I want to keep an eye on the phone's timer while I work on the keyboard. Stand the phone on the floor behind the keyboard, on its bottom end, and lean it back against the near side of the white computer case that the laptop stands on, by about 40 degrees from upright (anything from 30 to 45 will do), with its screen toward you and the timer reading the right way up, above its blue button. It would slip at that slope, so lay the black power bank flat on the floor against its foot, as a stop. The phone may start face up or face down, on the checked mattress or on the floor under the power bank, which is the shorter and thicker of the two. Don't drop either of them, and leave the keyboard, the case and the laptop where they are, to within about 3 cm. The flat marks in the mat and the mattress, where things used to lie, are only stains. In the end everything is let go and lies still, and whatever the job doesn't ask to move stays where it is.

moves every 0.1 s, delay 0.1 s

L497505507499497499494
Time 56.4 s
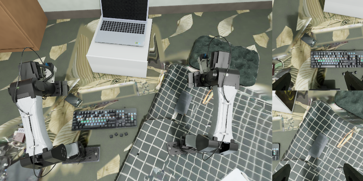C561 R578669355498588548600498507092 L408669344499589546600498505092

L494510513499495498494
L487524529498488496500
L482536540497482495500
L478548544495477494500
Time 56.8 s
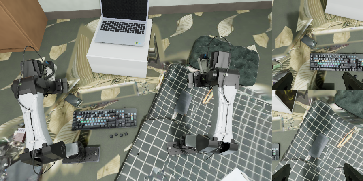C561 R578669355498588548600498507092 L405674350499589546599496510087

L476555542494474493500
L476558538495472493500
L477559535496471493500
L477563530496470493500
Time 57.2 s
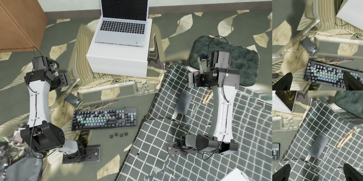C561 R578669355498588548600498507092 L398692365495591541594491533087

L477565526497470494500
L478569520497469494500
L478571515497468495500
L479571509496469495500
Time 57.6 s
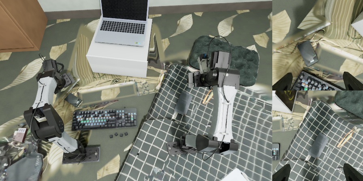C561 R578669355498588548600498507092 L392715375490593536580486558087

L480571504496469496500
L484563498495474497500
L488556493494479497500
L492544491493486498500
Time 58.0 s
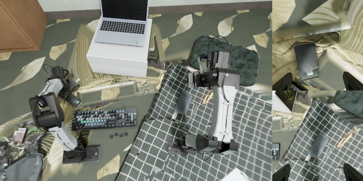C561 R578669355498588548600498507092 L388740377486595526560487579087

L494537491493492499500
L495526493494495500500
L496520494495497500500
L495511496497497501500
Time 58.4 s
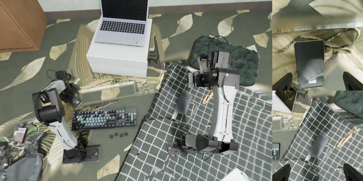C561 R578669355498588548600498507092 L388749374487597519555491583087

L495506498
L495503499
L495503499
L495503499
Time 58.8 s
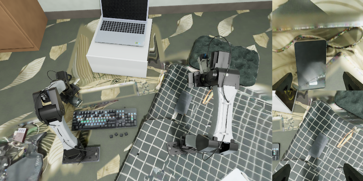C561 R578669355498588548600498507092 L388751374487598518555492583087

L496502499
L496502500
L496502500
L496502500
L496502500
L496501500
L497501500
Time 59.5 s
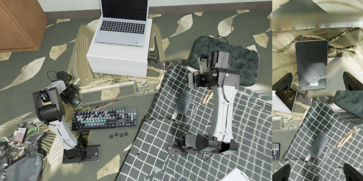C561 R578669355498588548600498507092 L388751373486598517554493584087

L498500501
L498500501
L498500501
L498500501
L498500501
L499500501
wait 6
L499502501
L498505502
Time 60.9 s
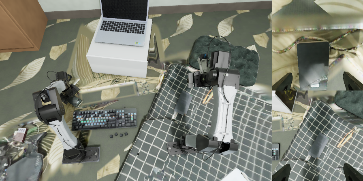C561 R578669355498588548600498507092 L387752373486598517553493584087

L498506501499501501500
L499507500
L499507500499501501500
L500507499498501500500
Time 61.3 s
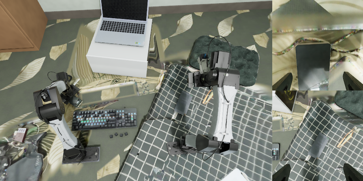C561 R578669355498588548600498507092 L386754374485598516553494584087

L501508496497501500500
L502507496497501499500
L502506496497501499500
L502506495497501499500
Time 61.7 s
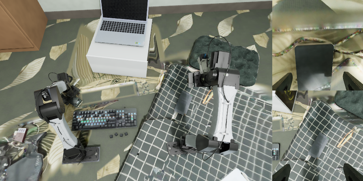C561 R578669355498588548600498507092 L386756373485598514553496585087

L502507495497501499500
L503507495497501499500
L503508495496501499500
L502507495497501499500
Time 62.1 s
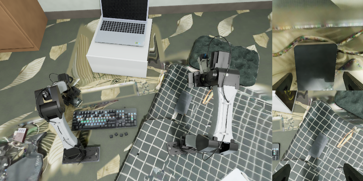C561 R578669355498588548600498507092 L387758372486598512553497585087

L502506495497501499500
L502506495497501499500
L502508495497501499500
L502506495497501499500
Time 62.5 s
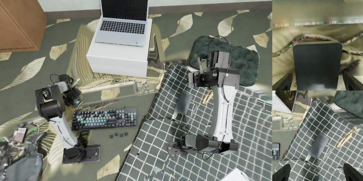C561 R578669355498588548600498507092 L387761371487599510553499585087

L502506495497501499500
L503507495497501499500
L500500500500500500500
hold
L500499500
L500498499
L501498499
L501497499
L501497499
L501497499500500500460
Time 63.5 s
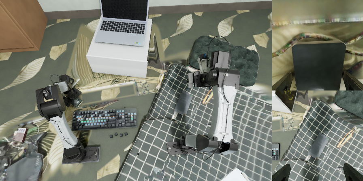C561 R578669355498588548600498507092 L387762371487599509553499585087

L501497499500500500460
L501497499500500500460
L501497499500500500460
L501497499500500500460
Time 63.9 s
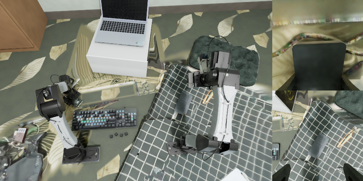C561 R578669355498588548600498507092 L387762371487599509553499585065

L501497499500500500460
R501508503499502501500 L500491501501501500490
R501515506499505502500 L499485504503501501490
R502534511498510505500 L497470511508501502490
R503547514498516507500 L496455517512500503490
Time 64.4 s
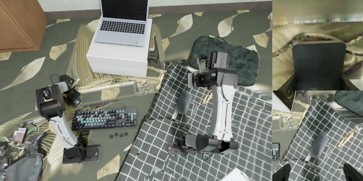C561 R578673357498588547600500505092 L387761371487599509553499585065

R502559509496519508500 L501444524515499503490
R500562505497522509500 L507441530516498503490
R499563498497523508500 L526453537512494500490
R499563494498523508500 L545461547510491497490
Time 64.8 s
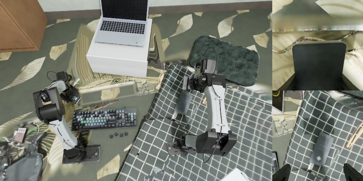C561 R579695361499591542599507488092 L388751374485597516551494586065

R499561489497523508500 L562469553509488495490
R499559486497522507500 L569481551507484494490
R499550487495518505500 L572493538503482494490
R499543489492514504500 L574496531502480494490
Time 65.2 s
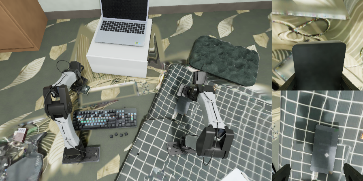C561 R578718357501593537594512467092 L408743388487597519544488589065

R500534494491509503500 L573494526503480495490
R500534495488505502500 L573493524504480496490
R500525496491503501500 L563499517503483497490
R500517498494502500500 L553507513501485499490
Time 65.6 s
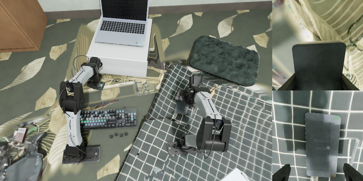C561 R578730354500597525590510458092 L433745394488598514530490595065

R500508500 L535516508499489500490
R500504502 L524521507498492502490
R500502502 L515517506499495502490
R500502502 L511511507500497502490
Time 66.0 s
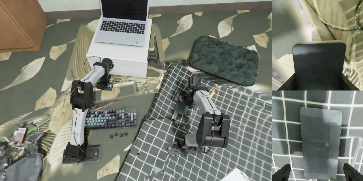C561 R578733353500598521590509457092 L444752394487599508521495598065

R500501502 L508501508
R500502502 L507495509503500500490
R500502502 L505493508503500500490
R500502502 L505493507
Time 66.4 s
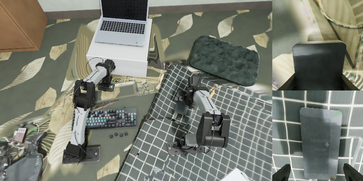C561 R578733353500598521590509457092 L446755394486599506518497598065

R500502502 L505493507503501500490
R500502502 L505493507503501500490
L505493507
L505493507
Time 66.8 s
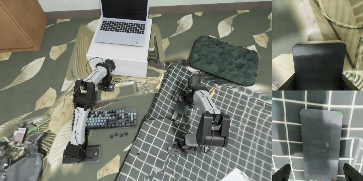C561 R578733354501598521590509457092 L446755394486599506518497598065

L505493507
L505493507
L504494507
L503496504
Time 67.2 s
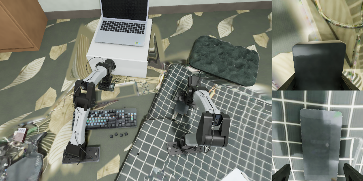C561 R578733354501598521590508456092 L446754395486599507518495598065

L501499502
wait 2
L500503501
L500506501
L500509500
L499510500499501501490
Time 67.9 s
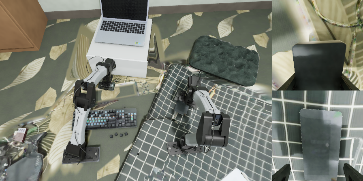C561 R578733354501598521590508456092 L447754396486599508519494598065

L499512498
L499513498498501501490
L499513497
L499513496498500501490
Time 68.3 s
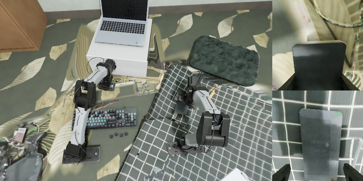C561 R578733354501598521590508456092 L446756396485599508519495598065

L499513495497500501490
L499514494496500501490
L499515493496501501490
L500512495497501501490
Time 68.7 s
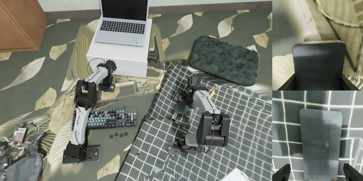C561 R578733354501598521590508456092 L446759395484599505519498598065

L500509495
L499510495497500501490
L498513494497500501490
L498512495497500501490
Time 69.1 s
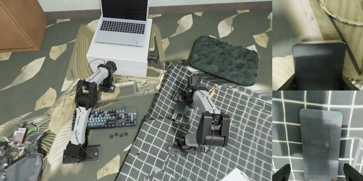C561 R578733354501598521590508456092 L446761394484599504519500598065

L498511495497500501490
L498512494497500501490
L498515494496500501490
L498515493496500501490
L498518492496500501490
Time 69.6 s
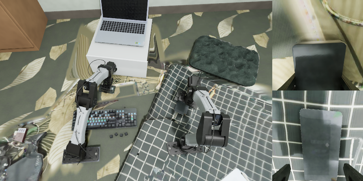C561 R578733354501598521590508456092 L446761394484599503519500598065

L497520491495500501490
L497523489494500502490
L497523489494500502490
L500500500500500500490
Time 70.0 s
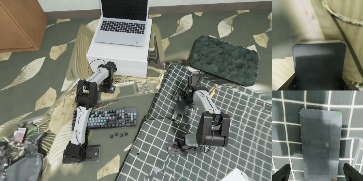C561 R578733354501598521590508456092 L446761394483599503519500598065

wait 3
R500502498498500500500
R500505496497500500500
R500506495496500500500
R500507493495500500500
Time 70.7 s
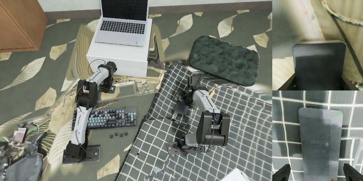C561 R578734354501598520590508456092 L446761394483599503519500598065

R500506494496499500500
R500506493495499500500
R500507492495500500500
R500508492494500500500
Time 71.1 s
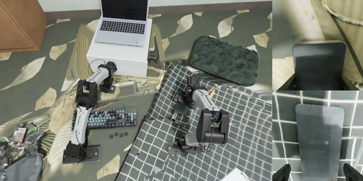C561 R578736353501599517590507456092 L446761394483599503519500598065

R500507493495500500500
R500507494495499500500
R500507495495499500500
R500508495495500500500
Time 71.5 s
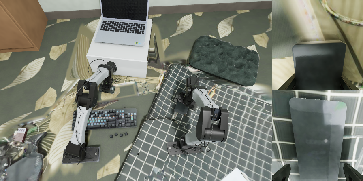C561 R578739352500599513590505456092 L446761394483599503519500598065

R500508495495500500500
R500507495496500500500
R500507495496500500500
R500508495495500500500
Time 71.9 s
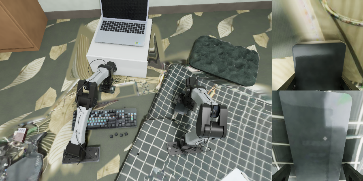C561 R578741351500600508590504456092 L446761394483599503519500598065

R500508494495499500500
R500508494495499500500
R500500500500500500500
hold
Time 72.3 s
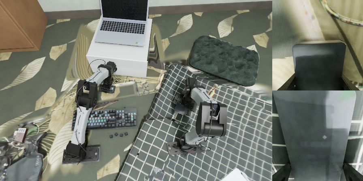C561 R577742350500600506590503456092 L446761394483599503519500598065

R500499499
hold
R501498499
R501497498
R501496498
R501496499
R501496499500500500460 L500501499499500500522
R501496499500500500460 L500501499499500500522
R501496499500500500460 L500501500500500500518
R501496499500500500460
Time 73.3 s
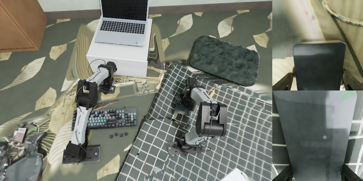C561 R577742350500600506590503456080 L446761394483599503519500598085

R501496499500500500460
R501496500
R501490502503500499490 L501496501501500499500
R501484505506500499490 L501491503
R502470511513500498490 L502478506504500498500
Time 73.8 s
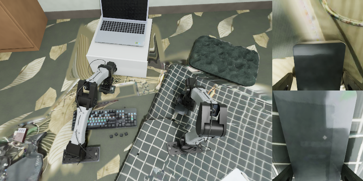C561 R577742349500600506590503456080 L446761394483598503519500598086

R503457516520500497490 L504465512508500497500
R500450520524500498490 L505451515511500496500
R497450522524501500490 L506438519514500495500
R485458534524501507490 L510434521517500490507
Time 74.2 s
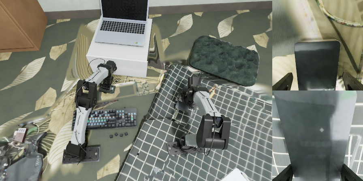C561 R578730353501597524590509457080 L446757395484598506519497598086

R473462549525501514490 L512437521518500486507
R458464560524501522490 L517442521519502477500
R448463564523500528490 L522444520520504469500
R440462564521498532490 L522442518521507464500
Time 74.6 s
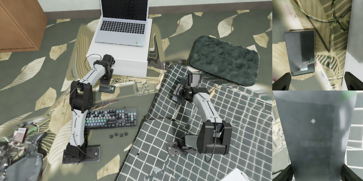C561 R570722366491588546587529461080 L451742402497597526517475595092

R436461558518496535490 L522437515522511462500
R431457551516493537490 L523435514524516462500
R428453547514490538490 L523435513526520463500
R425449538511486538490 L520435508527524467500
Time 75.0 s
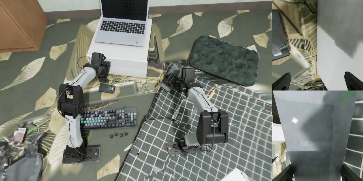C561 R551714384464571561574561473080 L455727410531580551508444582092

R423447531510483538490 L516435502528526470500
R420445521507479539490 L512431492530529474500
R418445512505475538490 L509427483532530477500
R418447498502470537490 L504426471534532481500
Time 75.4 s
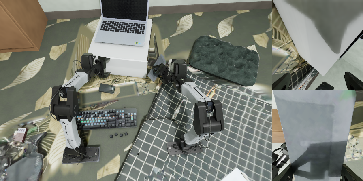C561 R528702394433545559550586491080 L458713415561548563503419559092

R418448488500466535490 L501427462536533484500
R421453474497461531490 L499435451535534489500
R424457463496457527490 L498443443534534493500
R435467455495459520490 L506455445528531497500
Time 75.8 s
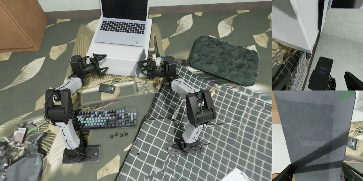C561 R502690392408516535518598505080 L457696407582514555500403524092

R444475451494462514490 L514465450522528499500
R456482456495470508490 L524473460515523500500
R463485462498477505490 L528478468511518500500
R474485473501485503490 L527480475509514500500
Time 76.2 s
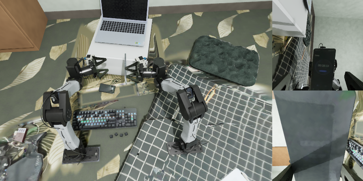C561 R485686378400503501503600501080 L460690396593504538501400508092

R482485482503490503490 L521480480508511500500
R490485492504494503490 L511480486508507500500
R495485498504496503490 L504480490508505500500
R497486500504497502490 L502480491508504500500
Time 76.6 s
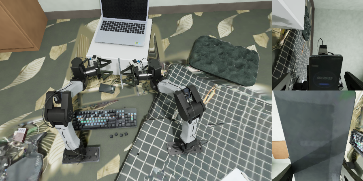C561 R480686371400502491502600499080 L467690393595503530501400507092

R497486500505497502490 L502480491508504500500
R497486501505498503490 L502480491508504500500
R497487501505498503490 L502480491508504500500
R497487501505498502490 L502480491508504500500
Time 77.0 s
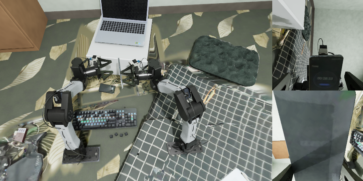C561 R480685371400502491502600499080 L467689393595503530501400506092

R497488500505498502490 L501482492507504500500
R497488500505498502490 L501489495505503500500
R497488501505498502490 L501495499503502500500
R497488501505498502490 L500498501
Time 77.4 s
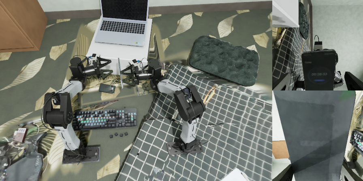C561 R480685371400502491502600498080 L467685391596502527501400501092

R497487500505498502490 L500498501
R497487500505498502490 L500498502
R497487501505498502490 L500498502
R497487501505498502490 L500498502
R497487500506498502490 L500498502
R497487500506498503490 L500498502
R497487501506498503490 L500498502
R497487500505498502490 L500498502
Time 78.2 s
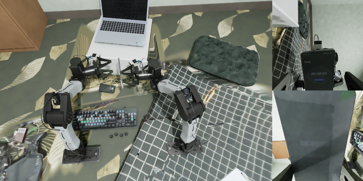C561 R480685371400502491502600499080 L467685390596502527501400500092

R497488500504498502490 L500498502
R497488500505498502490 L500498502
R497488501505498502490 L500498502
R497488500505498502490 L500498502
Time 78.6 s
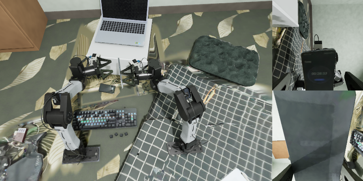C561 R480685371400502491502600499080 L467685390596501526501400500092

R497488501505498502490 L500498502
R497488500505498502490
R497487500505498502490
R497488501505498502490
R497488501505498502490 L500502501
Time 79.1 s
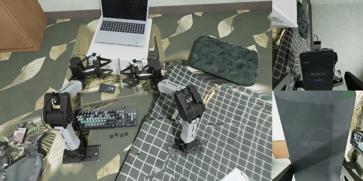C561 R480685371400502491502600499080 L467684391596501526501400499092

R497488500505498502490 L500502501
R497488500505498502490 L502503499498501500500
R497488501505498502490 L505504497497502500500
R497488501505498502490 L507504496496503500500
R497487501505498502490 L508505495495503500500
R497487500505498502490 L508506494495503500500
R497487501505498502490 L507506495495503500500
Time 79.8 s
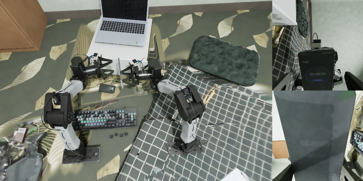C561 R480685371400502491502600499080 L469684389597501524501400500092

R497487501505498502490 L507506495495503500500
R497487501505498502490 L507506495495503500500
R497487500505498502490 L508505495495503500500
R497487501506498503490 L508505495495503500500
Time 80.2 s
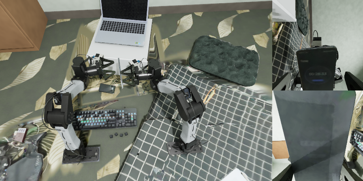C561 R480685371400502491502600498080 L472685388598502521501400502092

R497487500506498503490 L508505495496502500500
R497487500505498502490 L508504496497502500500
R497488500505498502490 L508503497497501500500
R497488500505498502490 L509503497498501500500
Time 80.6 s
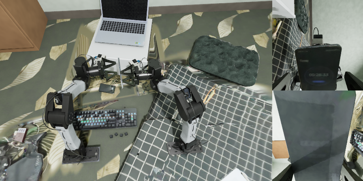C561 R480685371400502491502600499080 L475685386598502518501400502092

R497488500505498502490 L509502498
R497487501505498502490 L506502499
R497487500505498502490 L506502500498500500500
R497487501505498502490 L506502499
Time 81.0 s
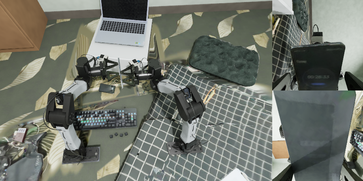C561 R480685371400502491502600499080 L477685385599502516501400502092

R497487501505498502490 L507502499498500500500
R497487500505498502490 L508502498498501500500
R497487500505498502490 L507502499
R497487501505498503490 L507503499
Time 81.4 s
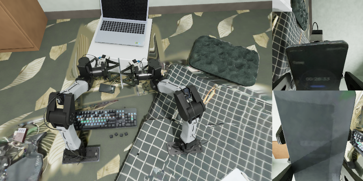C561 R480685371400502491502600498080 L480685384599502513501400502092

R497487500506498503490 L507503498498500500500
R497487500505498502490 L507503498498500500500
R497488500505498502490 L508503498497501500500
R497488500505498502490 L507504498497500500500
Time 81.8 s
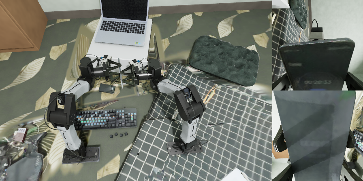C561 R480685371400502491502600499080 L482685383599501511501400501092

R497488500505498502490 L504504500497500500500
R497488500505498502490 L502504502497499500500
R497488500505498502490 L500504502497499501500
R497488500505498502490 L500504502497498501500
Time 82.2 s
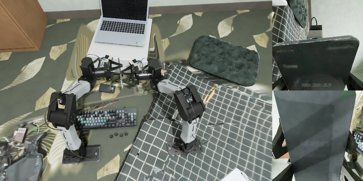C561 R480685371400502491502600499080 L483684382599501510501400501092

R497488501505498502490 L500504502497498500500
R497489500505498502490 L500504502
R498493500504498501490 L500504502497498500500
R499496499503498501490 L500506502496499501500
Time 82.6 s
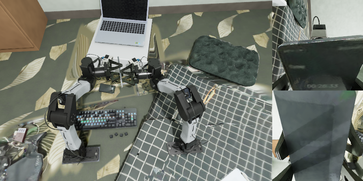C561 R479683372400501491501600501080 L483684382599501510501400500092

R499496500502499501490 L500506502496499501500
R499497500 L500505502497498501500
R499497500 L500504502
R499497500 L500504502
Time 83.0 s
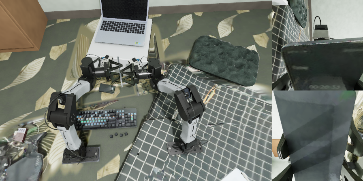C561 R479683371401501490501600501080 L483684382599502510501400501092

R499497500 L500504502
R499497500 L500504502497498500500
R499497500 L500503502
R499497500 L500504501
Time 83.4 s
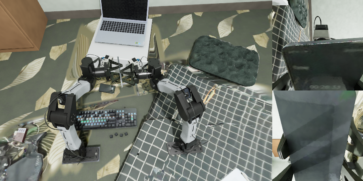C561 R479683371401501490501600501080 L483685382599502510502400502092

R499497500 L500504501
R499497500 L500504501
R499497500 L500504501
R499497499 L500504500
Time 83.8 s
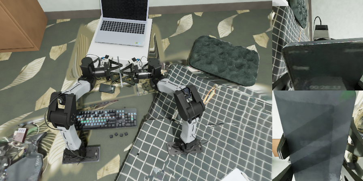C561 R479683372401500490500600502080 L483684382599502511501400501092

R499498499 L500504500
R499498499 L500504500
R499498499 L500504500
R499498499 L500504500
R500498499 L500504500
R500498499 L500504500498500500460
R500498499 L500504500498500500460
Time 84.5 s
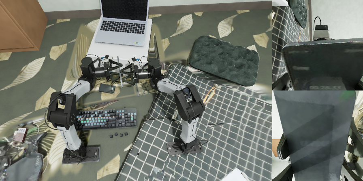C561 R479683372401500490500600501080 L483684383599501511501400501085

R500495499 L500507499497500501460
R500495499 L500507499497500501460
R500495499 L500507499497500501460
R500495499 L500507499497500501490
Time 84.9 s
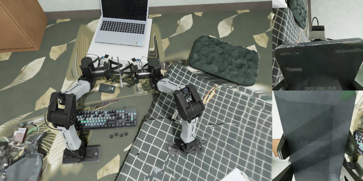C561 R479683372401501490501600501080 L483684383599501512501400501079

R500495499 L500506499
R500495499 L501506499
R500495499 L500506499
R500496499 L500506499
R500496499 L501506498
R500496499 L500506499
R500496499 L501506498
R500496499 L501506498
R500496499 L500506498
R500496499 L500506498
R500496499 L501506498
R500496499502500501514 L501506498
R500496499502500501513 L501506498
R500497499502500500511 L500506498
L501505498
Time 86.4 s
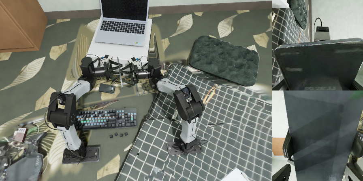C561 R479682372401500489500600504091 L483684383599502512501400502079

L501504498
L501504498
R505499504497502500500 L501504498
R508499507497503500500 L501504498
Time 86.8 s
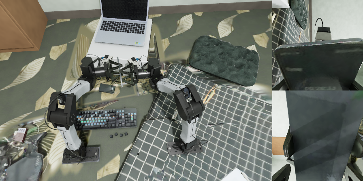C561 R479683371401500489500600506091 L483684383599502512502400503079

R518499516497505500500 L501504498
R527499524497508500500 L500504498
R536499532497511500500 L500506505503497501490
R545499540497515500500 L498509512507493503490
R554499546498518500500 L493517527516483509490
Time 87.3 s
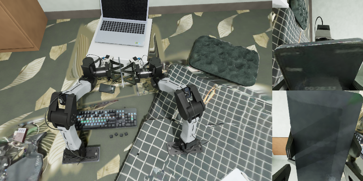C561 R483682375400500491500600505092 L485685383599502513502400502079

R553505542496517500500 L489524542524474514490
R540516532494513499500 L482528553533469522490
R531521525492510499500 L477531556535466528490
R519521517492507499500 L471533554536468535490
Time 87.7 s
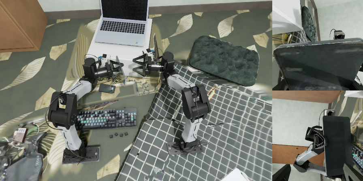C561 R497677386400498506499599510092 L482693393592513536519403487079

R512521512492505499500 L465533551535469540490
R509521510492504499500 L458533544531473546490
R509521509492504499500 L454533539528475549490
R509521509492504499500 L450530533525478553490
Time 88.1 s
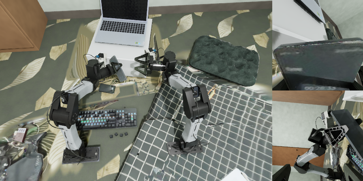C561 R499677388400498508499599510092 L473705406569533565561425473079

R508521509492504499500 L448527528522481555490
R508521509492503499500 L449525523516484552490
R509521509492503499500 L451523520512487549490
R509521509492503499500 L464520522509490537490
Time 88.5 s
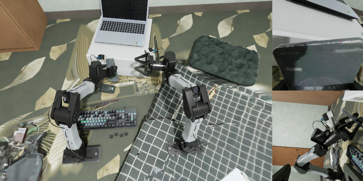C561 R499677388400498508499599510092 L460716411535550579593471477079

R508522509491503499500 L476516526507493526490
R508522509492503499500 L488512530506496514490
R508522509492503499500 L495504535507497507490
R509522509491503499500 L498494532508498503490
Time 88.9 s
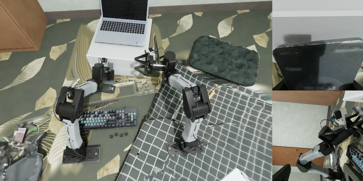C561 R499677388400498508499599510092 L453730415518558579598497480079

R509522509491503499500 L499488527509498500490
R508522509491503499500 L498482521509498499490
R508522509491503499500 L498479518508498499490
R509522509491503499500 L498478516508498499490
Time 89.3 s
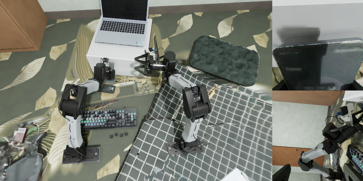C561 R499677388400498508499599510092 L453734419516558580598499480079

R509522509491503499500 L498478516508498499490
R508522509491503499500 L498479515507499499490
R508522509491503499500 L498479515507499499490
R509522509491503499500 L498479515507499499490
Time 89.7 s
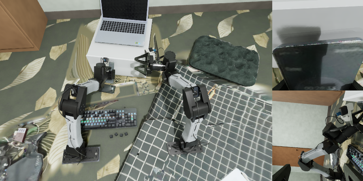C561 R499677388400498508499599510092 L453733419516558580598500480079

R509522509491503499500 L498479514507499498490
R508522509491503499500 L498480514507498498490
R508522509491503499500 L498480514507498498490
R509522509491503499500 L498480514507498498490
R509522509491503499500 L498480514507498498490
R508522509491503499500 L498480514507498498490
R508522509491503499500 L498483512505499499490
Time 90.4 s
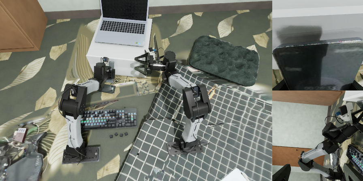C561 R499676388400498508499599510092 L454732420516556581598500480079

R508523509491503499500 L497489507503499499490
R509522509491503499500 L498495503
R509523509491503499500 L498498501
R508523509491503499500 L498499501
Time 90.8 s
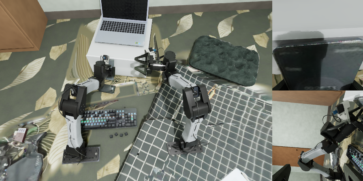C561 R499676388400498508499599511092 L454729422516553583598500481079

R508523509491503499500 L498499501
R508523509491503499500 L498499501
R509523509491503499500 L498499501
R508523509491503499500 L498499501
R507522508491503499500 L498499501
R505522506491503499500 L498499501
R505522506491502499500
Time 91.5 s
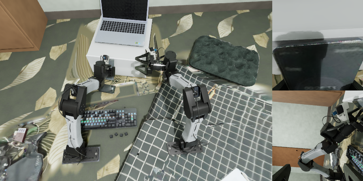C561 R500676388400498509499599511092 L454728422516553583598500481079

R505522506491502499500 L499500502
R505522506491502499500 L500501504502499499490
R505522506491502499500 L500504504
R505522506491502499500 L500508502
R505522506492502499500 L500500500
R503521504493502499500 L500500500
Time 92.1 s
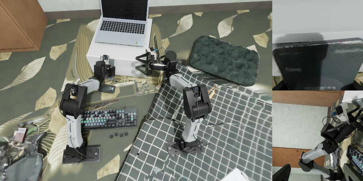C561 R500677389401498510499600509092 L454728423516551584598500481079

R501519503494501499500
R500515501495501499500
R500514501496501499500
R500514501496500499500
R500514501496500499500
R500514501496500499500
R500514501496500499500 L500500498501500500490
R500514501496500499500 L499501497502500500490
R500514501496500499500 L499503495503500499490
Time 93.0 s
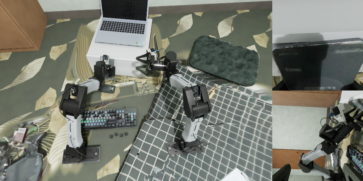C561 R501679390401499511500600507092 L454728423516551585598500481079

R500512500496500499500 L500500500500500500490
R500508499 L500500500500500500490
R500504499
L500497501
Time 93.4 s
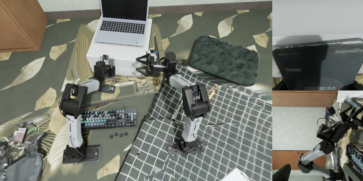C561 R501681390401500511500600504092 L454728424516549586598499482079

hold
hold
L500498498
L499499496
L499504493
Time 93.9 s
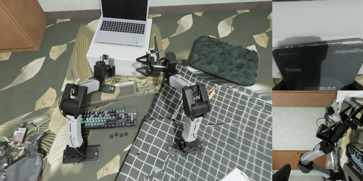C561 R501682390401500511501600503092 L454727424516548586598499482079

L498510490500501501490
L498519489
L497525488496501502490
L498526490495501502490
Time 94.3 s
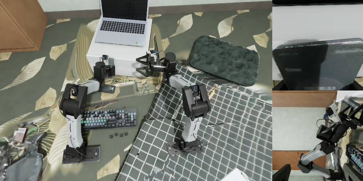C561 R501682390401500511501600503092 L454726424517545588598499482079

L498526490495501502490
L498527490495501502490
L498527490494501502490
L498527489494501502490
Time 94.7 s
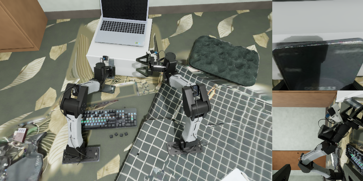C561 R501682390401500511501600503092 L454729424517546587598499482079

L498527489494501502490
L498527489494501502490
L498524489495501502490
L498522490495501502490
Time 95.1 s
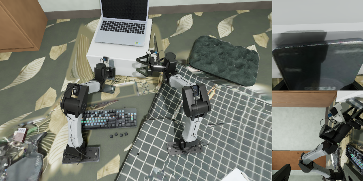C561 R501682390401500511501600503092 L454731424516547587598499482079

L498519490495501502490
L498518490496501502490
L498518490496501502490
L498518490496501502490
L498518490496501502490
L498518490496501502490
L498518490496501502490
L498518490496501502490
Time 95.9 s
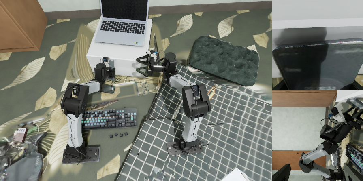C561 R501682390401500511501600503092 L454732423516548586598499482079

L498515492496501502490
L499509495
L500504498
L500502498
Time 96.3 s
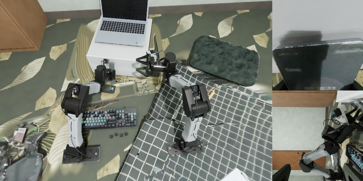C561 R501682390401500511501600503092 L454736421516550585598500481079

L500502498
L500502498
L500502498
L500502498
L500502498
L500502499
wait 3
L499503499
L499506499499500500490
L499509498498500500490
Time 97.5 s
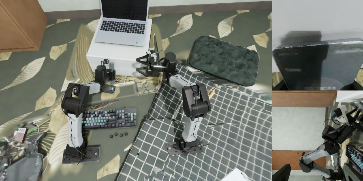C561 R501682390401500511501600503092 L454736421516551585598501481079

L499509498
L499510498498499500490
L499511499498499500490
L499511499498499500490
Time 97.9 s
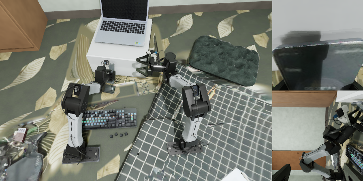C561 R501682390401500511501600503092 L453739420516552584598501481079

L500511499
L500509500498500500490
L500507500
L500507500
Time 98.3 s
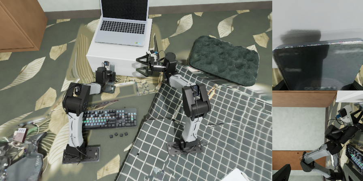C561 R501682390401500511501600503092 L453742420515554582598501481079

L500507500
L500509500499500500490
L500512499498500500490
L499515498
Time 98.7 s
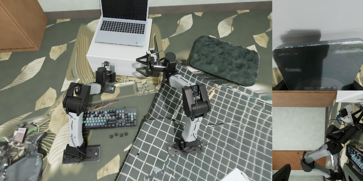C561 R501682390401500511501600503092 L453742420515555582598501481079

L499517498497500501490
L500500500500500500490
hold
hold
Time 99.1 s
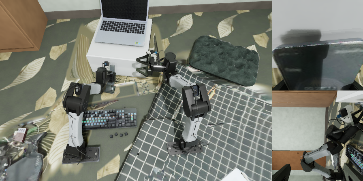C561 R501682390401500511501600503092 L453742420516554583598501481079

hold
L500501500500500500514
L500501500500500500514
L500501500500500500513
hold
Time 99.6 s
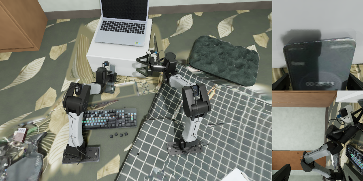C561 R501682390401500511501600503092 L453742420516554583598501481091

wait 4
L500496501
L500492501502500500500
L501479503504500499500
L501467504506500498500
L502454505509500498500
L502442506511500497500
L501435504512500497500
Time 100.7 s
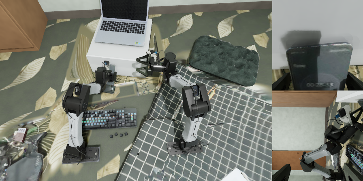C561 R501682390401500511501600503092 L453739421516552584598501481092

L501436501512500497500
L498445489509500497500
L496454477507500498500
L496465472505500498500
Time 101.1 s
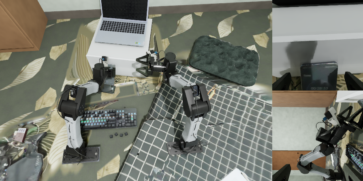C561 R501682390401500511501600503092 L453724420517544588598500481092

L497472474504500499500
L498478478503500499500
L498481482503500499500
L499481485504500499500
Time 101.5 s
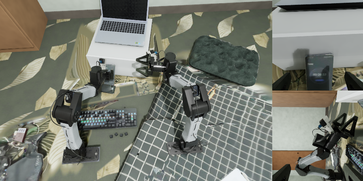C561 R501682390401500511501600503092 L451720411517543589598500481092

L500482488504500499500
L500483489503500499500
L501483490503500499500
L501483489503500499500
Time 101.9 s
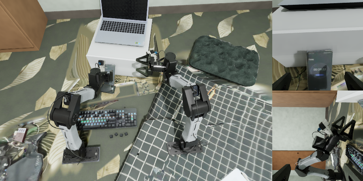C561 R501682390401500511501600503092 L451719408517543589598500481092

L501483489503500499500
L502483491503500499500
L502483494504500499500
L503484496504500499500
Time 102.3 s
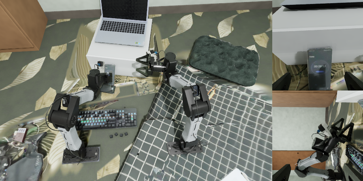C561 R501682390401500511501600503092 L450718406517543589598500481092

L503486497503500499500
L503486497503500499500
L504485497503500499500
L504486497503500499500
L504485497503500499500
L504485497503501499500
L504485497503501499500
L504485497503501499500
L504486497503501499500
L504485497503501499500
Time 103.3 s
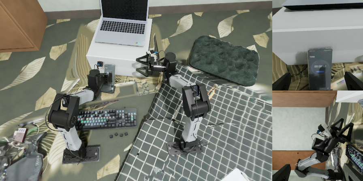C561 R501682390401500511501600503092 L450718406516542589598501482092

L504488498
L504491498
L504492498
L504492498
L504492498
L503493498
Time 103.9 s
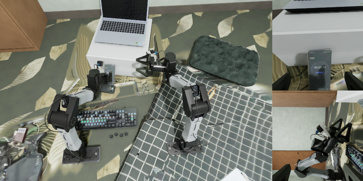C561 R501682390401500511501600503092 L450716406517541590598501481092

L501495499
hold
hold
hold
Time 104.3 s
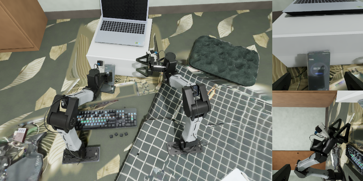C561 R501682390401500511501600503092 L451714406517540590598501481092

hold
hold
hold
hold
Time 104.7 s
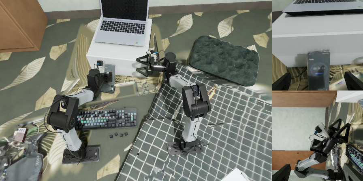C561 R501682390401500511501600503092 L451714405517540590598501481092

hold
hold
hold
hold
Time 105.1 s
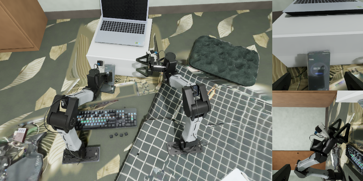C561 R501682390401500511501600503092 L451714405517540590598501481092

hold
hold
hold
hold
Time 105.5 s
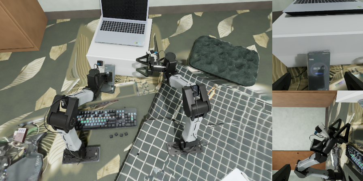C561 R501682390401500511501600503092 L451714405517540590598501481092

done
